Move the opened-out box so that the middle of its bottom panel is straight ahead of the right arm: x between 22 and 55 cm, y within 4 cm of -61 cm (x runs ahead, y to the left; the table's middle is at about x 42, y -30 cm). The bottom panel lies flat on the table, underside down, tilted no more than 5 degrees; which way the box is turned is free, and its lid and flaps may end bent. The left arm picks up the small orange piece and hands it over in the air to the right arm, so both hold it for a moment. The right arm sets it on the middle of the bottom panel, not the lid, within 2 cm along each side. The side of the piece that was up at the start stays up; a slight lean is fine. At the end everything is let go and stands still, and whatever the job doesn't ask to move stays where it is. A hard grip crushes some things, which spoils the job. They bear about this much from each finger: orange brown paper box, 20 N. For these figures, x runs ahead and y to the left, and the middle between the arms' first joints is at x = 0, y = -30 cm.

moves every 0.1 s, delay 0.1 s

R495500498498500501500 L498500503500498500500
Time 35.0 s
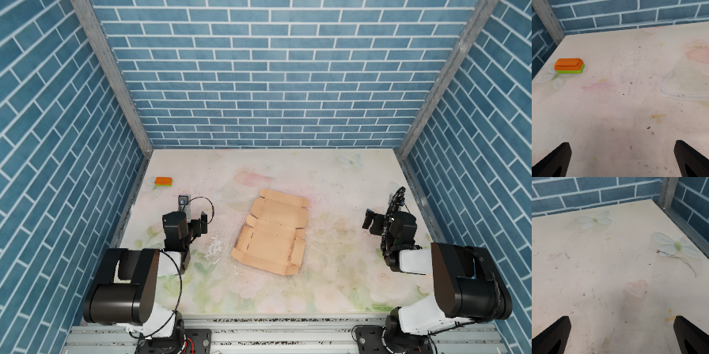C550 R604702377514544589598506482093 L434701377489544589599509508093

R491500496496500501500 L496500506500496500500
R478498491491501502500 L492500514499491499500
R468493489488502504500 L487498523500486499500
R463491487485503505500 L483493531501482498492
R464493485482505505500 L480493532502479498492
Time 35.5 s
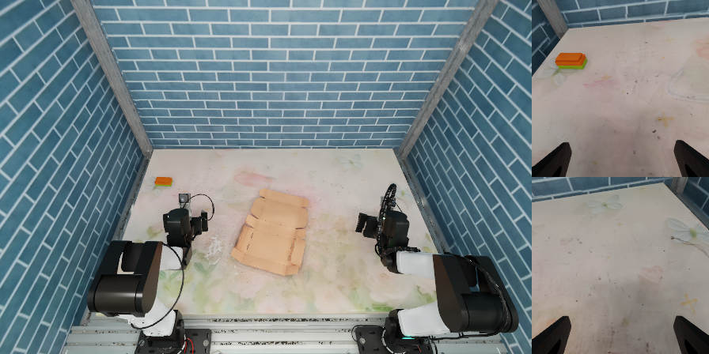C550 R596702375510553584599506485093 L432703380483547587599509514091

R472500482481506504500 L481494526501480498500
R472504478479507503494 L480497524501479499500
R472504476478507503494 L479498524500478499500
R473500479480507503500 L480498523500479499500
R472498478480507503500 L480497524500479498492
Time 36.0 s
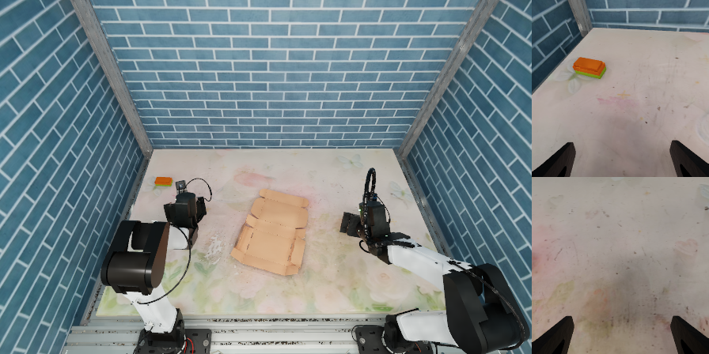C550 R580701370507570571598507483088 L427703391466547581593508535086

R471501476478507502500 L479498523500478498492
R473504476479506501500 L481499521500479498495
R472504475479506501500 L481501520500479499495
R472503474478506501500 L480501520499478499500
R473501476480505501500 L481501518499479499500
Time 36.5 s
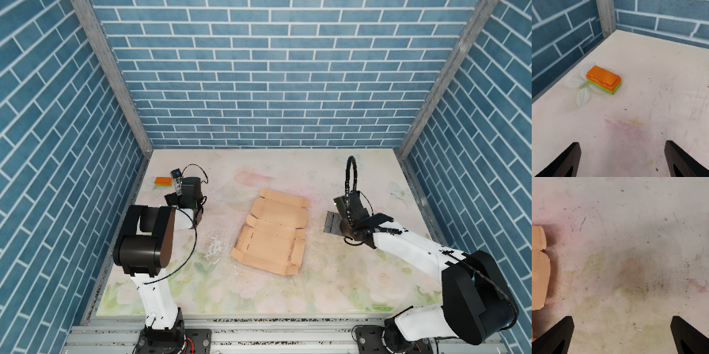C550 R565700364505585553598507479088 L421703402450548572583505555075

R470499475479505501494 L481500519499478499500
R468500472477504502494 L480501517499477499500
R470501473478503502500 L480503515498479499500
R469501471478503502500 L479504514498478500492
R470500470477503501500 L479505511497479500492
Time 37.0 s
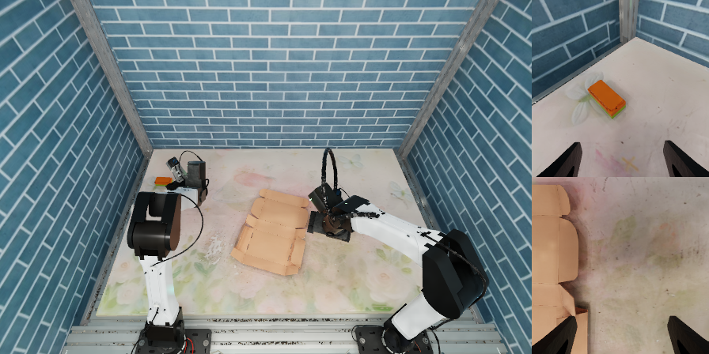C550 R551699359503594533597505476082 L416702413437549560570501572072

R470499472478502501500 L481504511497479500500
R481499477483502500500 L484504502497484501500
R487500477485502500500 L484503498497485501500
R489499478486502499500 L484503497496486502500
R486498481487501500500 L484502501497487502500
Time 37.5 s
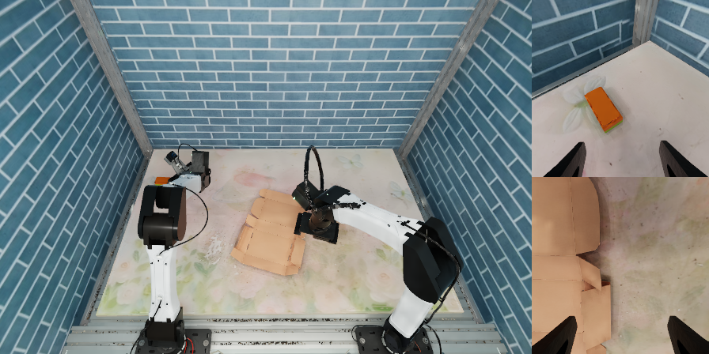C550 R542699354501599517597503474082 L413703419430551550558500581066

R487498482488501499500 L484501499497488502500
R491499483489501499500 L484502496497489503500
R494499484490501499500 L485501495497490503500
R494499485491500499500 L486501496497491503500
R494498486491500499500 L487500496497491503500
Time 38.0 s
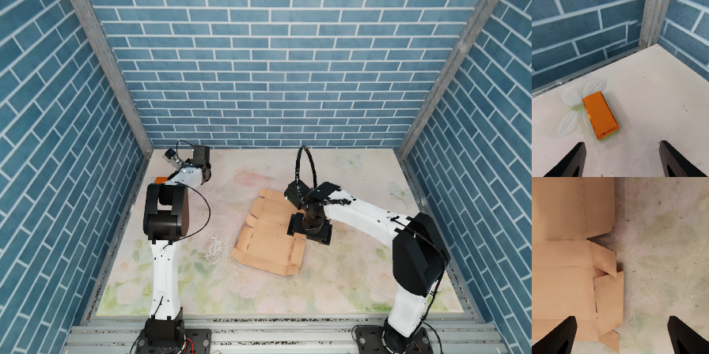C550 R536699352499600507596503473082 L411704423426552543550499587066

R493498487491500498500 L486499497498491503500
R495498487492500498500 L487499496498492503500
R498498488493500498500 L487500494497493504500
R501498488494500498500 L488500492497494504500
R502498490495500498500 L489500493497495504500
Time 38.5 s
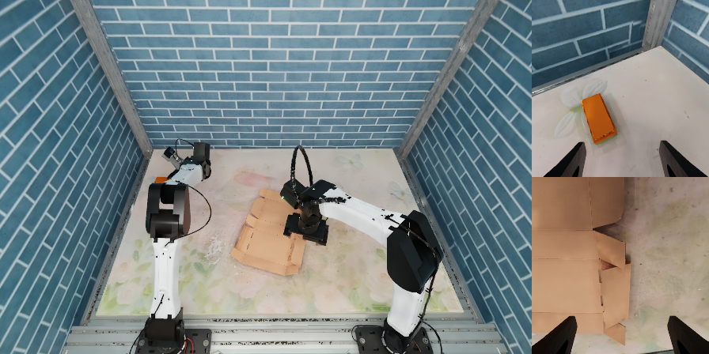C550 R533699350498600503596502473082 L410704424425553540546499589066

R501498491496500498500 L490499493498495504500
R501498492496500498500 L490499494498495504500
R501499493497500498500 L491499495498496503500
R501500495497500498500 L494499496499498502500
R502500496 L497499497
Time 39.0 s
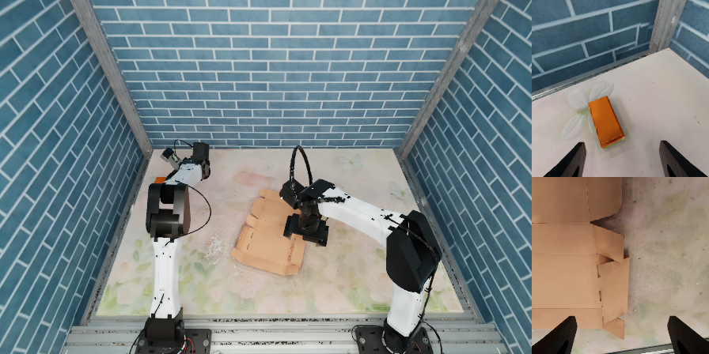C550 R533699349500600500596500473082 L408704423422552536543501590066

hold
hold
hold
hold
hold
hold
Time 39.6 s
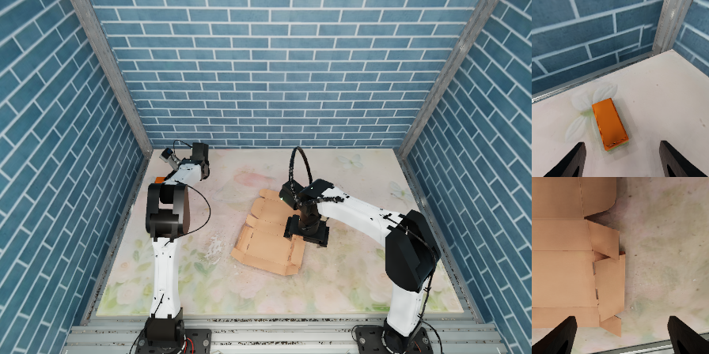C550 R533699348501600498596499473082 L407704422422551535542502591066

L501498501
L501497502
L501496502
L501497501
L501497501
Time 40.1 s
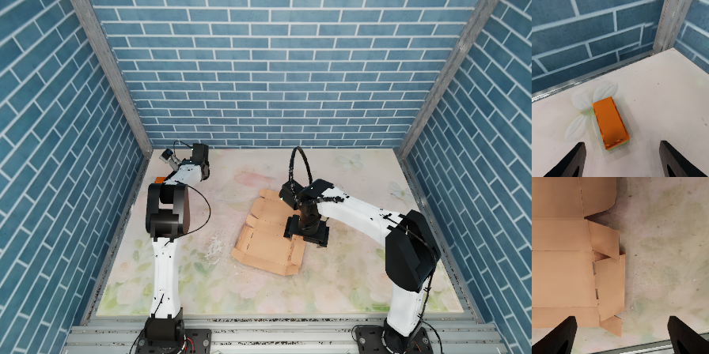C550 R533699348501600498596499473082 L407705422422551535542502591066

R499507500 L498502501500500500500
R498513498 L494508501500499500500
R497521496 L489514501
R499527494500501500500 L486520500499498500500
R500526494 L485525499498497500500
R499523497 L488528499497498500500
R498519498 L491529499497498500500
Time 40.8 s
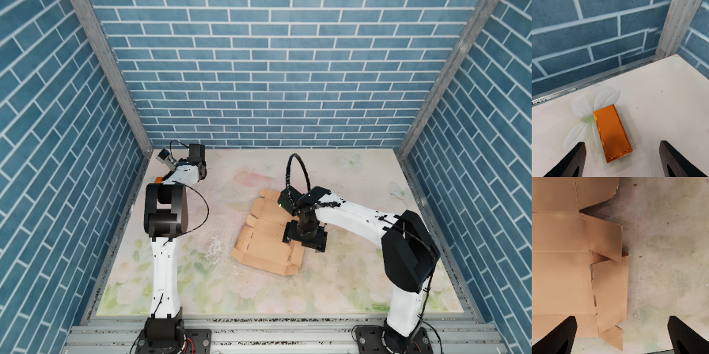C550 R533704346500600499596499473082 L404706423421550535540500592066

R499515499 L495522500
R501515498 L495520500
R502515497 L494519500
R503517495 L492521499
R502518495 L491523498497499500500
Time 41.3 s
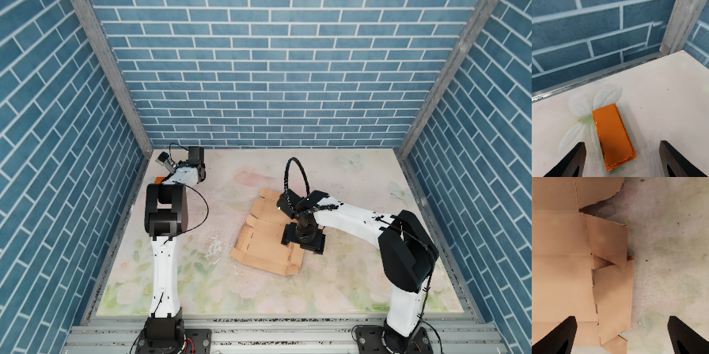C550 R532707346499600500596501473082 L402709423420550534539499592066

R502517495 L493524497496499500500
R502513496 L495523497496499500500
R503510497 L497521498496500499500
R504509497 L498518498497500499500
R504508496 L498516499
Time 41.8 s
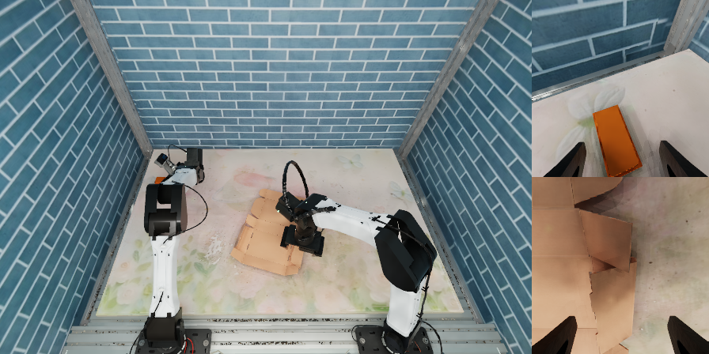C550 R531710346499600500596501473082 L401711423420550533538500592066

R504508496 L498516498
R504507497 L498516498497500500500
R502505498 L498515499
R502502499 L499511499
L500504500
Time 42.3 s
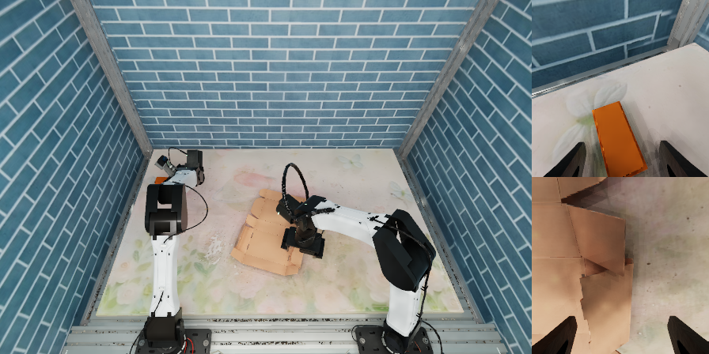C550 R532712345500600499596499473082 L400714422420550532538501592066

hold
L501498501
L501498501
L501498501
L501498501
L501498501
L501498501
L501498501
L500498501
L500498501
L501498501
L501498501
hold
L501498501
L500498501
hold
R500500500500501500460 L500498501500500499460
R500500500500501500460 L500498501500500499460
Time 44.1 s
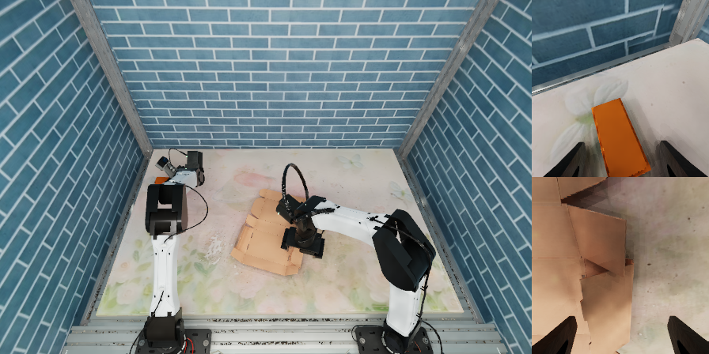C550 R532712345500600499596500473073 L400715422420551532538503592056

R500500500500500500460 L500498501500500499476
R500500500500500500462 L500499500500500500487
R500500500500500500472 L500500499500499500489
R500500500500500500493 L500499499500499500489
L500499500501499500489
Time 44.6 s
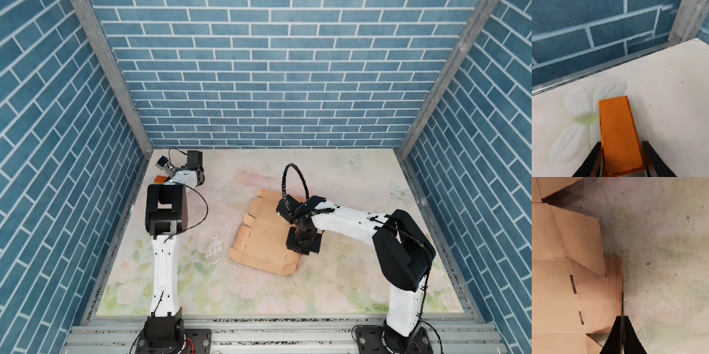C550 R532712345500600499596499472002 L400715422420551532539503592034

hold
hold
R505500501 L500495500
R511500501 L500490500
R525499500 L504482497500502500490
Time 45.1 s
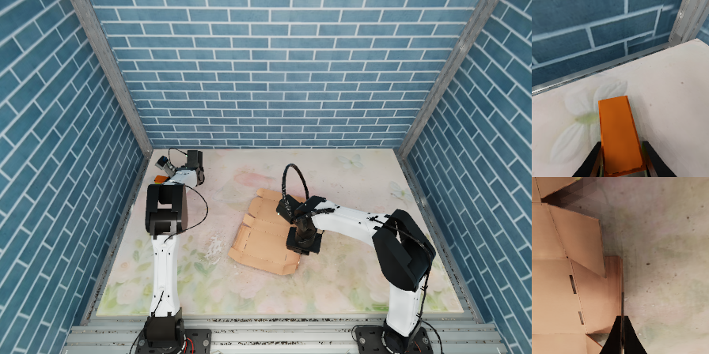C550 R532712345500600499596499472002 L400715422420552532538503592034

R538498500 L509474495501505500490
R534497500 L509473495501505500490
R535497501 L515471493502508501490
R534495503502497500500 L521472493503512501490
R540495502502497500500 L528477489501514500490
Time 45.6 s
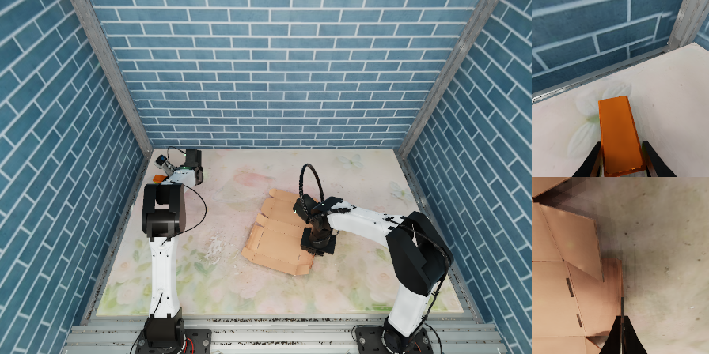C550 R544713344500600497595499470002 L401711419421552533541504591034

R545495503 L535479490502518500490
R544495504502497500500 L538479492504520500490
R543496504502496500500 L539482490504521500490
R543496504502495500500 L539483492505521500490
R543497503502495500500 L539483492506521500490
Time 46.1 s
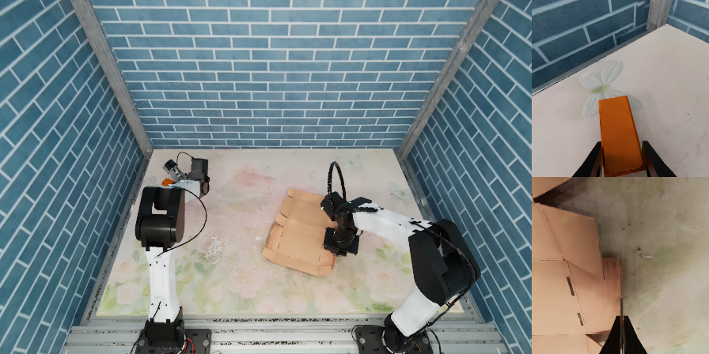C550 R563713344500600497595499468002 L413708411430554546558506581034

R542497503503495500500 L539483491506521500490
R542496503503495500500 L540483491506521499490
R543496503503494500500 L540482491506522499490
R543496504502494500500 L540483491506522499490
R543497503502494500500 L540484489505522500490
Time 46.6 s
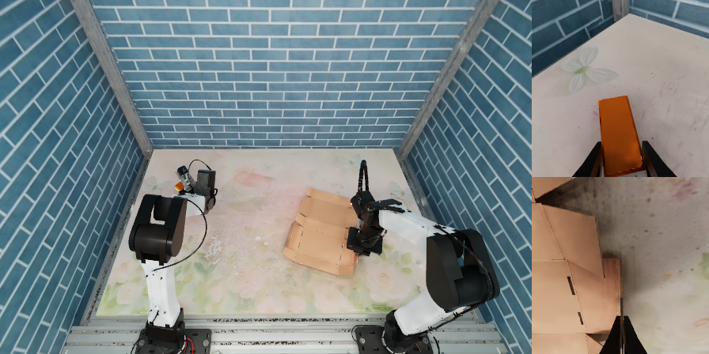C550 R579712344499600497595500467002 L425707405442554560574505567034

R543498502502494499500 L541484489505522500490
R542498501502494499500 L541485488505522499490
R543497502502494499500 L541484488505522499490
R544497503502494499500 L541485487505522499490
R544497504502494499500 L541485487505521499490
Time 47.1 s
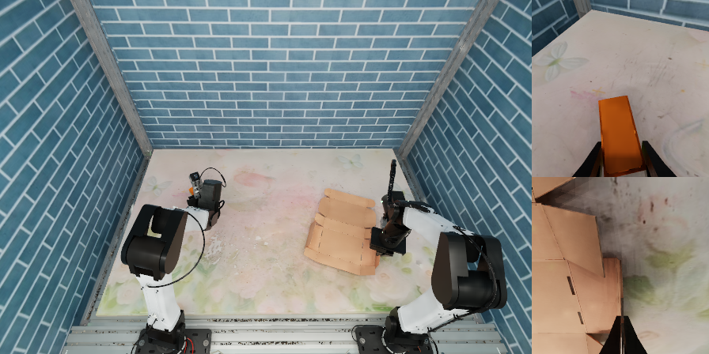C550 R598712344498600497594501467002 L440706397460555573589504545034

R542497505502493499500 L544486485505523499490
R541497508502493499500 L546486483505524499490
R534497508501494499500 L541487485505522499490
R526498508501494499500 L542486484506522499490
R519498507501495499500 L543486483506523498490
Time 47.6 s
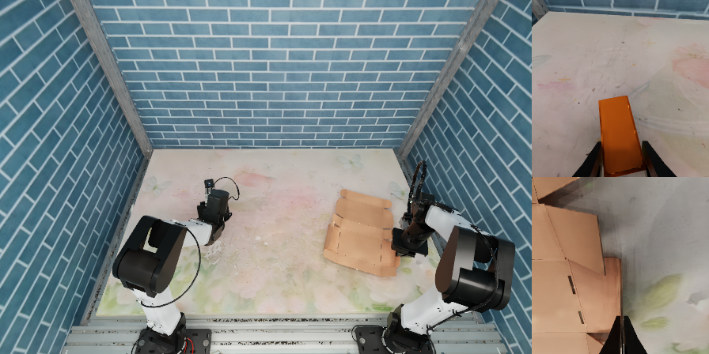C550 R613712344498600498595502468002 L453705390478556580597503524034

R515498506501495499500 L540487484505521498490
R511498506501497499500 L542486483505522498490
R507498506 L544486482506523498490
R505498506 L540488482505521498490
R505498506501498499528 L542489481505522498490
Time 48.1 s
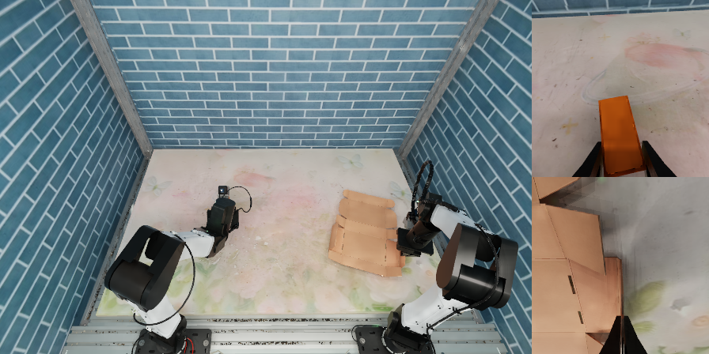C550 R617712344498600499596502471002 L468703382500556583600502498034

R505498506501498499528 L543487481505523498490
R505498506501498499515 L540488481505521498490
R504493505 L542487479506522498490
R503490502 L543488478505523498490
R501489500 L540488479505521498490
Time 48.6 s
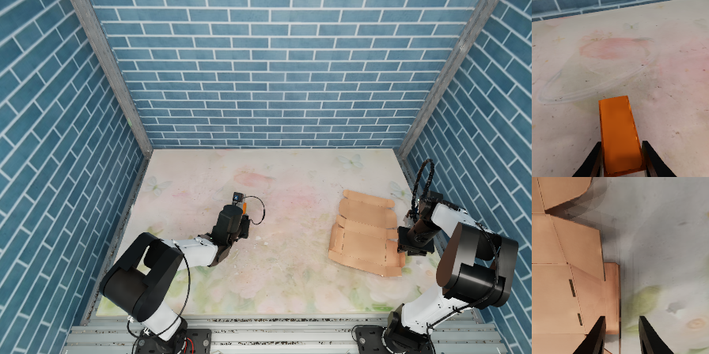C550 R618711346498600500596501472029 L481703375520556580597501475034

R496482498499501500500 L541487479505522497490
R492474497498502501500 L542488477505523497490
R491472498499503500500 L539489477505522497490
R481469498499506500500 L541489476505523497490
R470469497498509501500 L543487475505523497490
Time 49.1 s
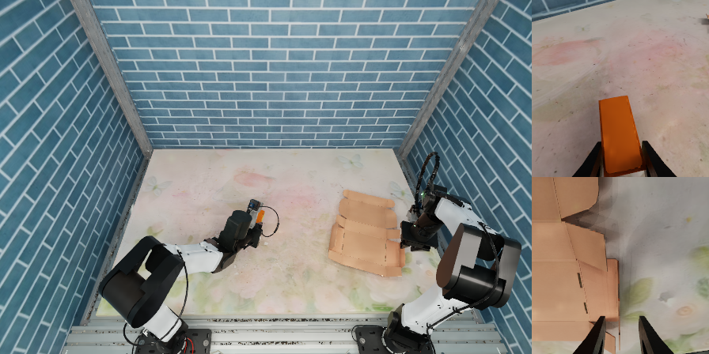C550 R618705347499600499596501471029 L495702368539556573588500453034

R468472497498510501500 L539487477505522497490
R464477497497513502509 L540486478505522496490
R459483496497516502509 L539485480505521496490
R453485497496518502505 L542484479505522496490
R465488496498515502500 L534485485505517496490
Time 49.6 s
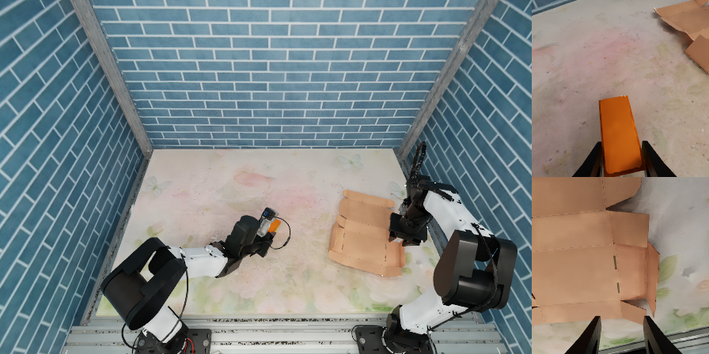C550 R605698348499600496593500462038 L507702360554556562576499435034

R466488497498517502505 L533487485504517497490
R463489498498518503505 L534491483503518498490
R454487500498519503500 L540492479503521498490
R462490499499515503500 L532493483503517497490
R463492498497517504505 L529494484503516497490
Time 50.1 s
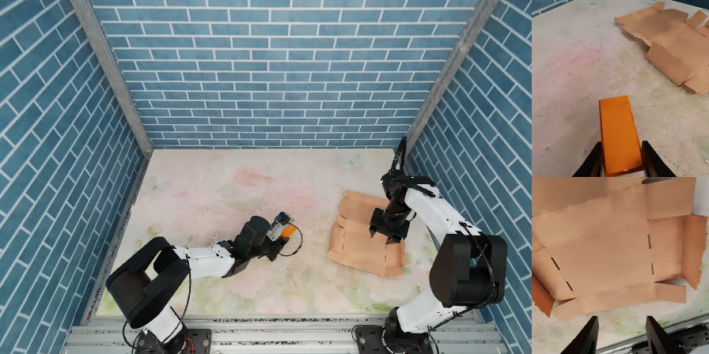C550 R591694349498600494586499449042 L518699354566555552562499422034

R461493497496519504505 L527493485503516497490
R454492499496520504500 L532491483503517497490
R462494498496515503500 L527491486503515497490
R463495497496516503505 L522492488503512497490
R462494497495518503505 L517494490503510497490
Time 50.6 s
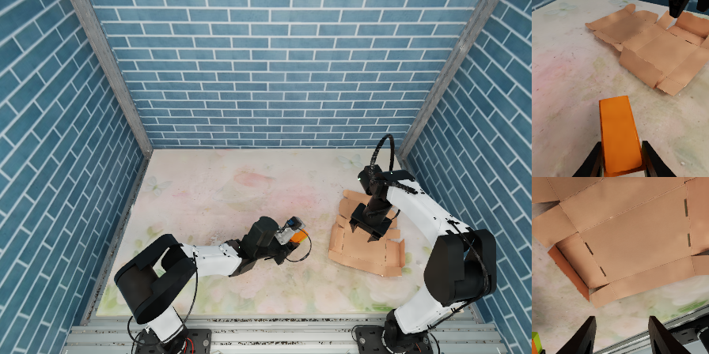C550 R577692351495600494577500436048 L526699350572554542551499414034

R454493498495519504500 L517494490502510497490
R463494497496515504500 L515494491502509497490
R464495497496516504506 L513493493503508497490
R462494497495518504506 L510493494503506497490
R457494498495517504500 L510494495503506497490
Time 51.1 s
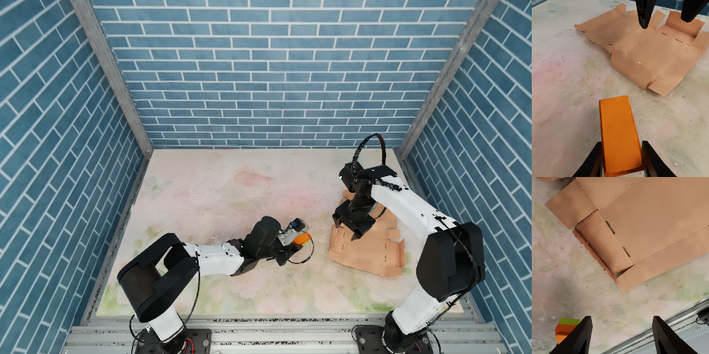C550 R564690352491599493565501424056 L528699348574555539547498412034

R464495497495515503500 L509494495503505497490
R470496495495514503500 L509494496503505497490
R475496495496513502500 L508493497503504497490
R476496495496511502500 L507493499503503497490
R478497495496509502500 L505493501502502497490
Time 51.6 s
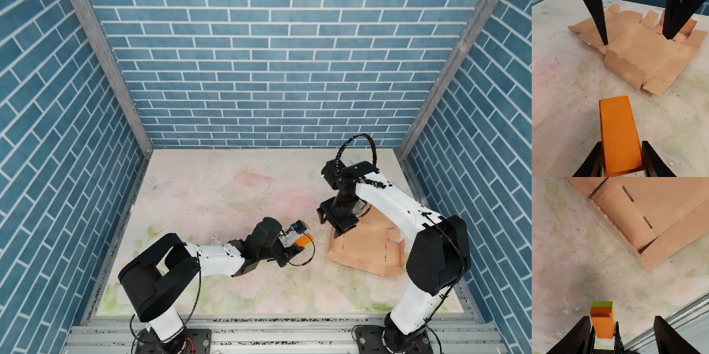C550 R553688353487599493554501416057 L529699347576554537544499410034

R482497495496508502500 L503495501
R485498495497507502500 L501497501
R486498494497506502505
R486498495497505501505
R485498496497504502500
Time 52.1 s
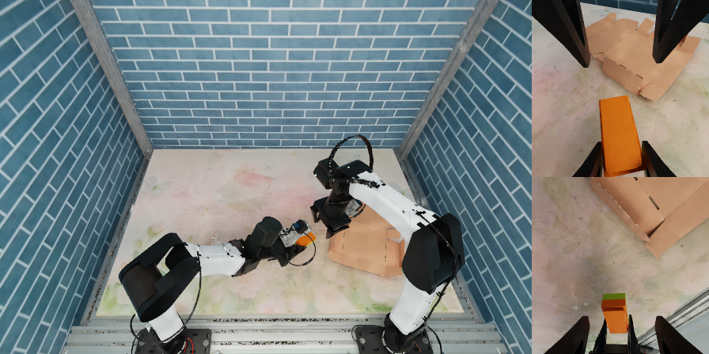C550 R547687353485599493546500411060 L531697347578551536542499409034

R485498496497504502500
R489499494497503501500
R492499494497502501500
R494499494
R495499494
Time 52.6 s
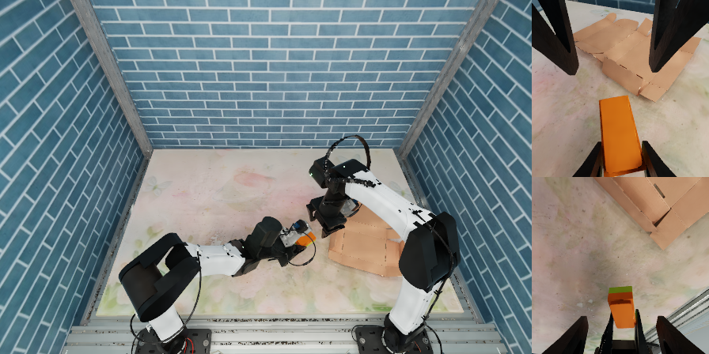C550 R544687354485599493543500410062 L531697347578551536542499409034

R495500494
R496500494
R496500495
R497500496
R499500498
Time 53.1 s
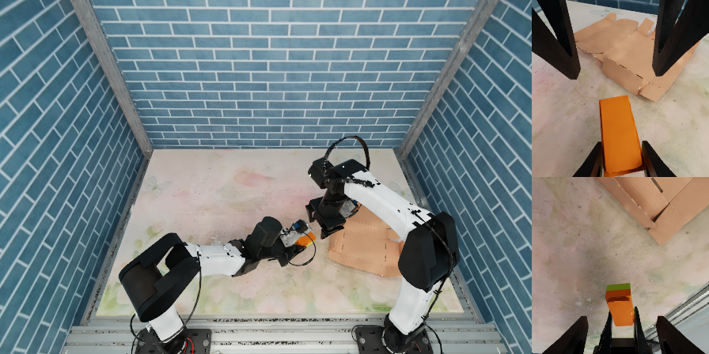C550 R543687353484598491543499410062 L531697347578551536542499409034

hold
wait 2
R499505500501499500500
R497509499501497500500
R494516499501495500500
R494520498500493500500
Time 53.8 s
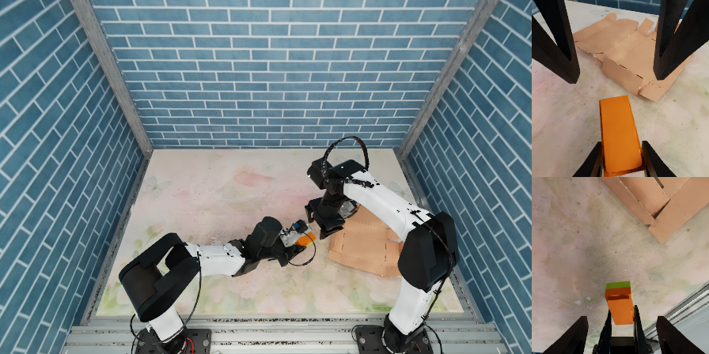C550 R542688352483598491543499410062 L531697347578551536542499409034

R494521499500493500500
R495519500501493500500
R495515500501494500500
R497511500501495500500
R497512500501495500500
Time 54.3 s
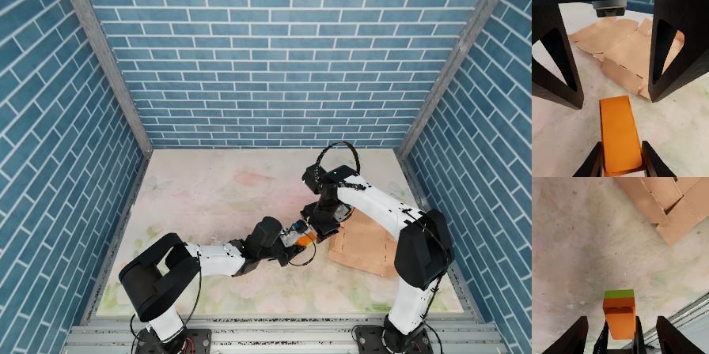C550 R540693352484598489549498413062 L531697347578551536542499409034

R498513499501495500500
R498515498500495499500
R498513498500495499500
R499510499500496500500
R501508499501497500500
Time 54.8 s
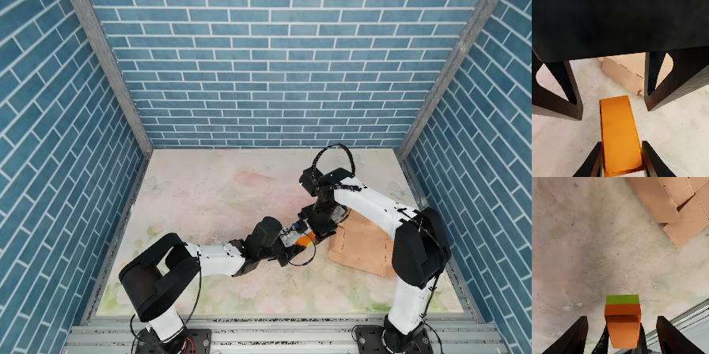C550 R539695352484598489552499414062 L531697347578552536542499409034

R502506499
R502506499
R501504499
R501503499
hold
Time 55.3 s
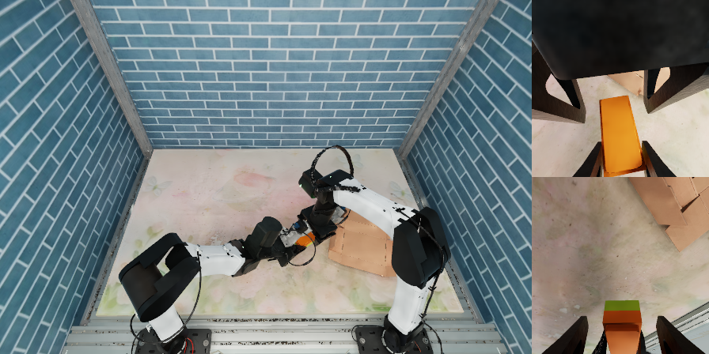C550 R539697351485598489553499415062 L531697347578552536542499409034

hold
hold
hold
hold
hold
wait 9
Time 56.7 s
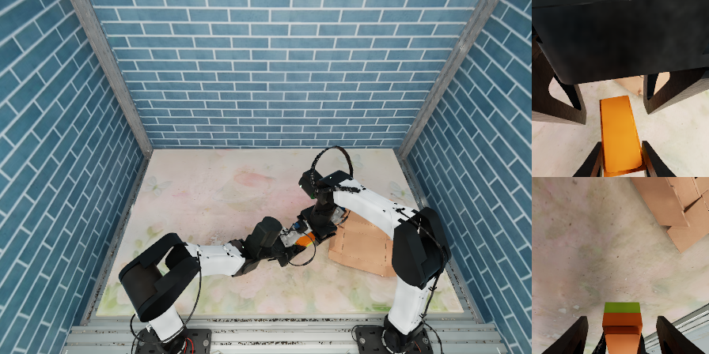C550 R539697351484598489554499416062 L531697347578552536542499409034

R500500500499500500461
R500500500499500500461
R500500500499500499479
R501500500500500499493
R501500500500500499493
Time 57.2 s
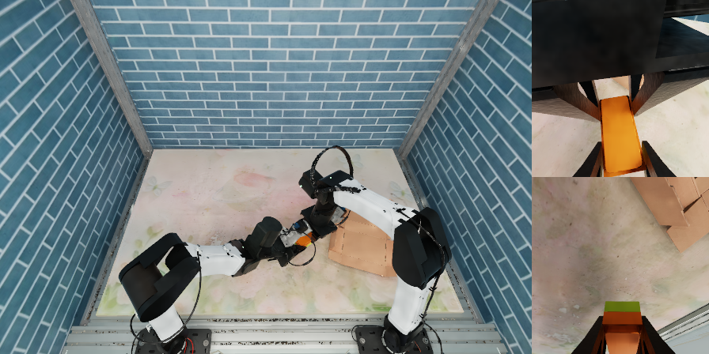C550 R539697351484598489554499416031 L531697347578552536542499409034

R500500500499500500493
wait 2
L500500500500500500529
L500500500500500500529
L500500500500500500520
R499501503
R499501503
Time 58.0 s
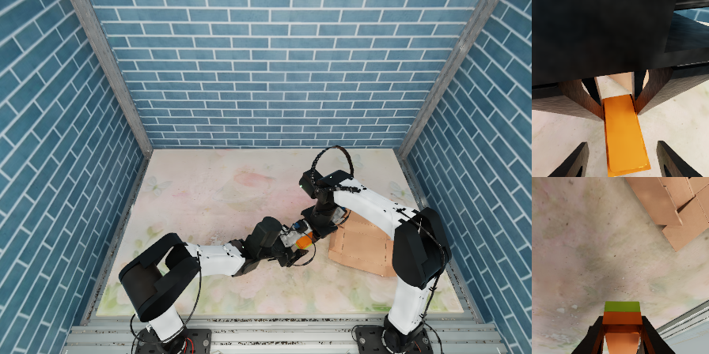C550 R539697351485598488554498416031 L531697347578552536542499409061

R499502503
R504502504 L497499498
R508502506 L493498497
R520502508501496500490 L484496492
R532502510501493500490 L477491488
R543502509500488500490 L470488487
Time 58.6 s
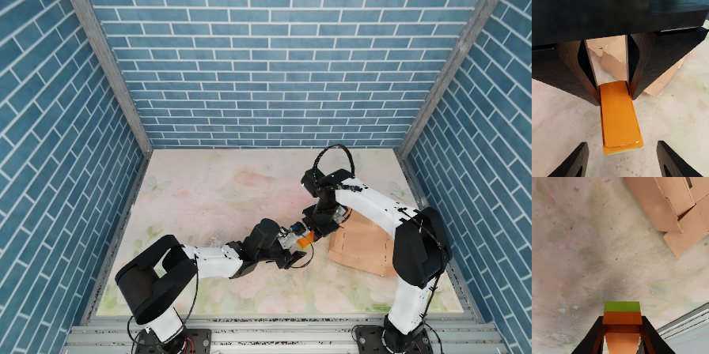C550 R541697352485598489556499417031 L528698345577552536542499409061

R548503504499484499490 L467488486
R542503498499483499490 L472492487
R542502495499480499490 L476496486
R544500495499478499490 L478498486499503502500
R542499495500479499490 L480500487499503502500
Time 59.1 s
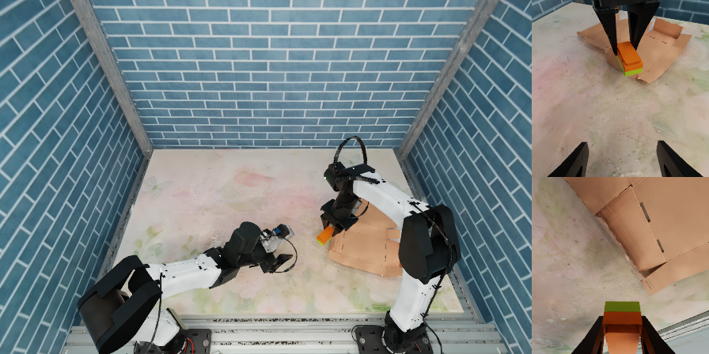C550 R557698357485598486568500427031 L517692341578550538544499410061

R545499495500478499490 L484500490499503502500
R545499494500476499490 L489501492499503501500
R542498493499478500490 L491503493499502501500
R544501493499477499490 L494504494
R544505493499476499490 L497502496
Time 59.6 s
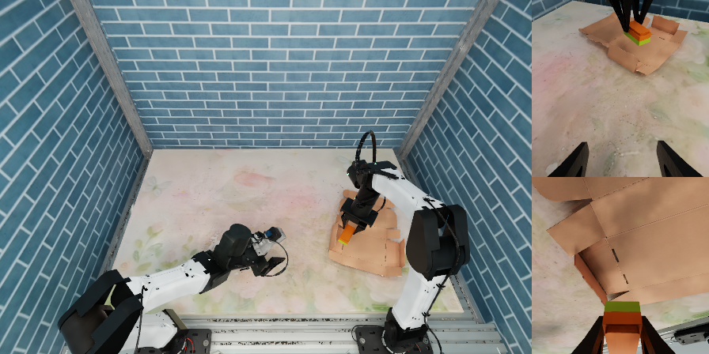C550 R573698359488598484583501444031 L511691338578551538544500410061

R534505493499480499490 L499501497
R530513493498483499490 L499501498
R524519492498485499490 L499501498
R522523493497487500490 L499501498
R518524495498490500490 L499501498
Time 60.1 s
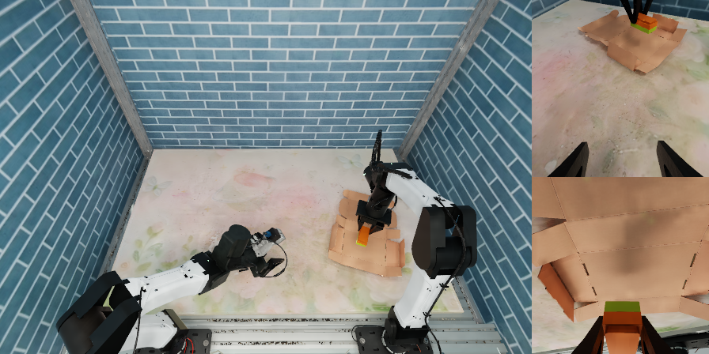C550 R585700358492598483593501463031 L511692337578551537543499410061

R514523498499493499490
R510520497499495499490
R508518497499496499490
R508516497498497500490
R508515496
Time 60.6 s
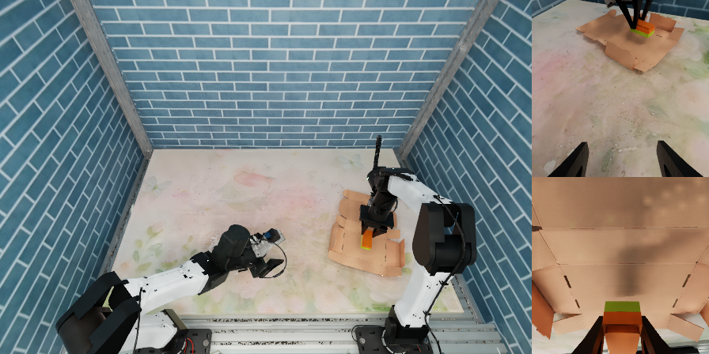C550 R589705359493598483595502470031 L511692337578551536542499409061

R507515495
R507515494498499499490
R506514494
R505512494
R505510494
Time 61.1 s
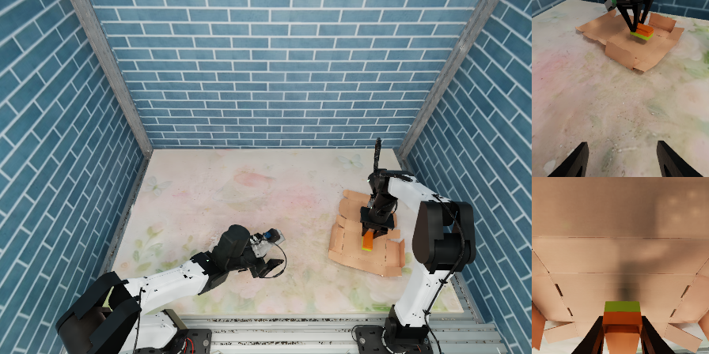C550 R590709359493598483596502473031 L511692337578551536542499409061

R504508493
R504508493
R504507493
R504507493
R503506494
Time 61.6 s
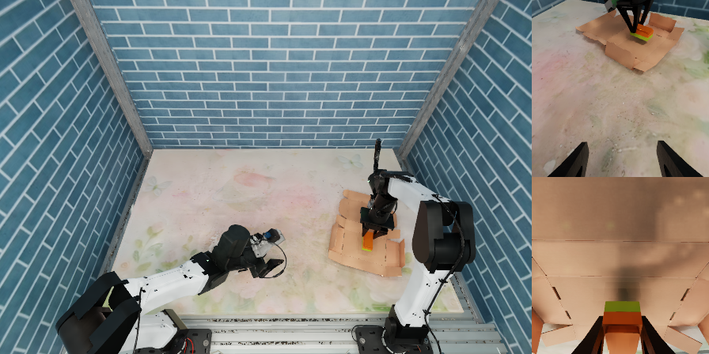C550 R591709359494598482596501473031 L511692337578551536542499409061

R502504496
R500502498
hold
hold
hold
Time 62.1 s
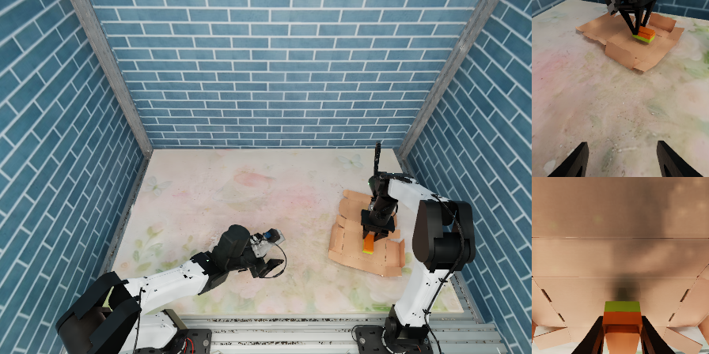C550 R591711358494598481596500472031 L511692337578551536542499409061

R498501499
R496503498
R494508498
R493512499
R494511500
R494510501
R495506502
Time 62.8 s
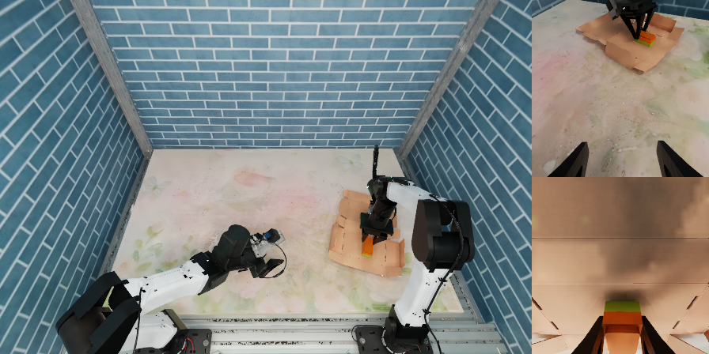C550 R591714356494598480596500472031 L511692337578551536542499409061

R495505502
R495505502501500500522
R495505502501500500522
R495504502501500500515
R496501502
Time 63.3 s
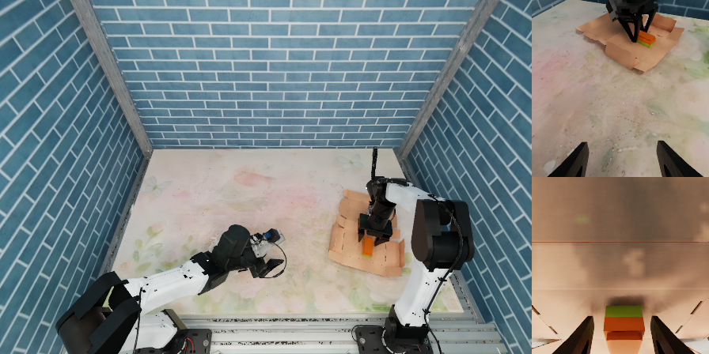C550 R591715356494598480596500472051 L511692337578551536542499409061

R498499501
hold
R500493500
R500488500
R500475500
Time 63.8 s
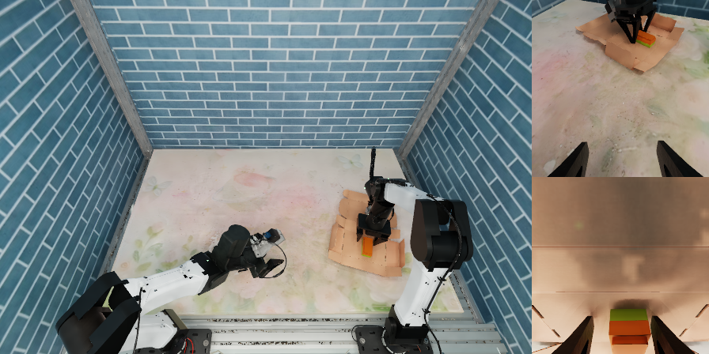C550 R590716357494598481596500472051 L511692337578551536542499409061

R500462501
R500451502
R500446499
R500451496
R500460494
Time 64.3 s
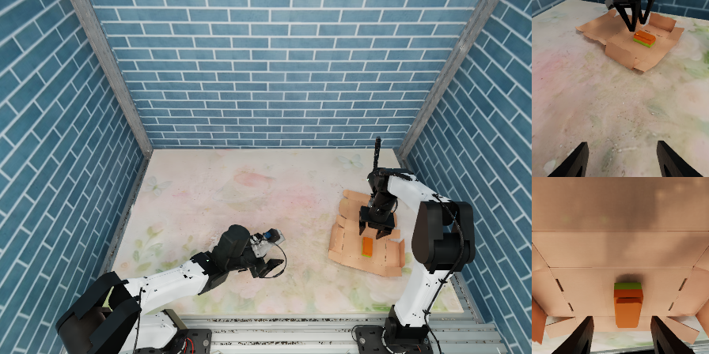C550 R590705359494598481596500472051 L511692337578551536542499409061

R500474493
R500482494
R500485496
R500486499
R500486500
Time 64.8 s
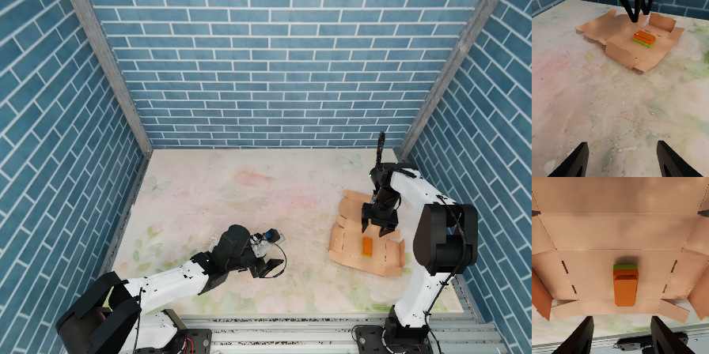C550 R590700357494597478596499472051 L511692337578551536542499409061

R500487501
R500491501
R500496500
hold
hold
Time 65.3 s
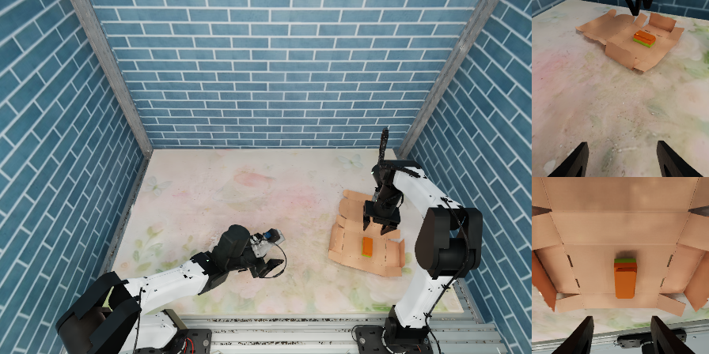C550 R590696357494598481596500472051 L511692337578551536542499409061

hold
hold
hold
hold
hold
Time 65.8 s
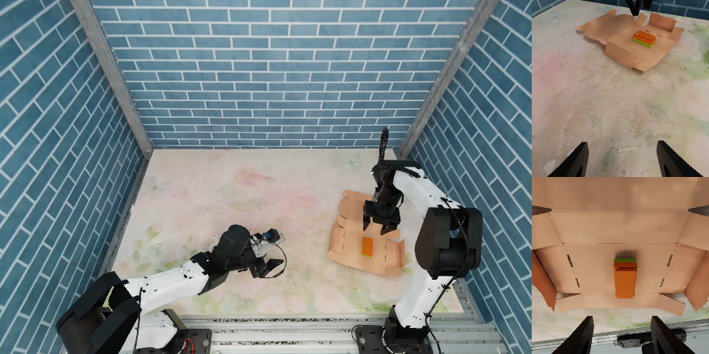C550 R590696357494598481596500472051 L511692337578551536542499409061

hold
hold
hold
hold
hold
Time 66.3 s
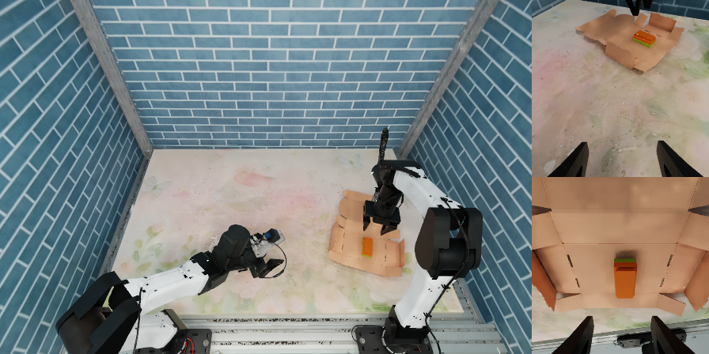C550 R590696357494598481596500472051 L511692337578551536542499409061

hold
hold
hold
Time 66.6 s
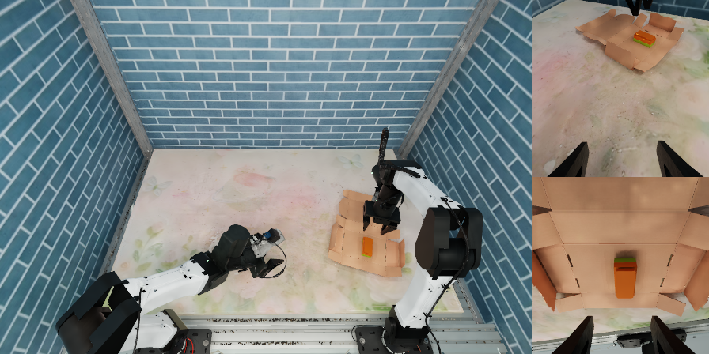C550 R590696357494598481596500472051 L511692337578551536542499409061

hold
hold
hold
hold
hold
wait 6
done
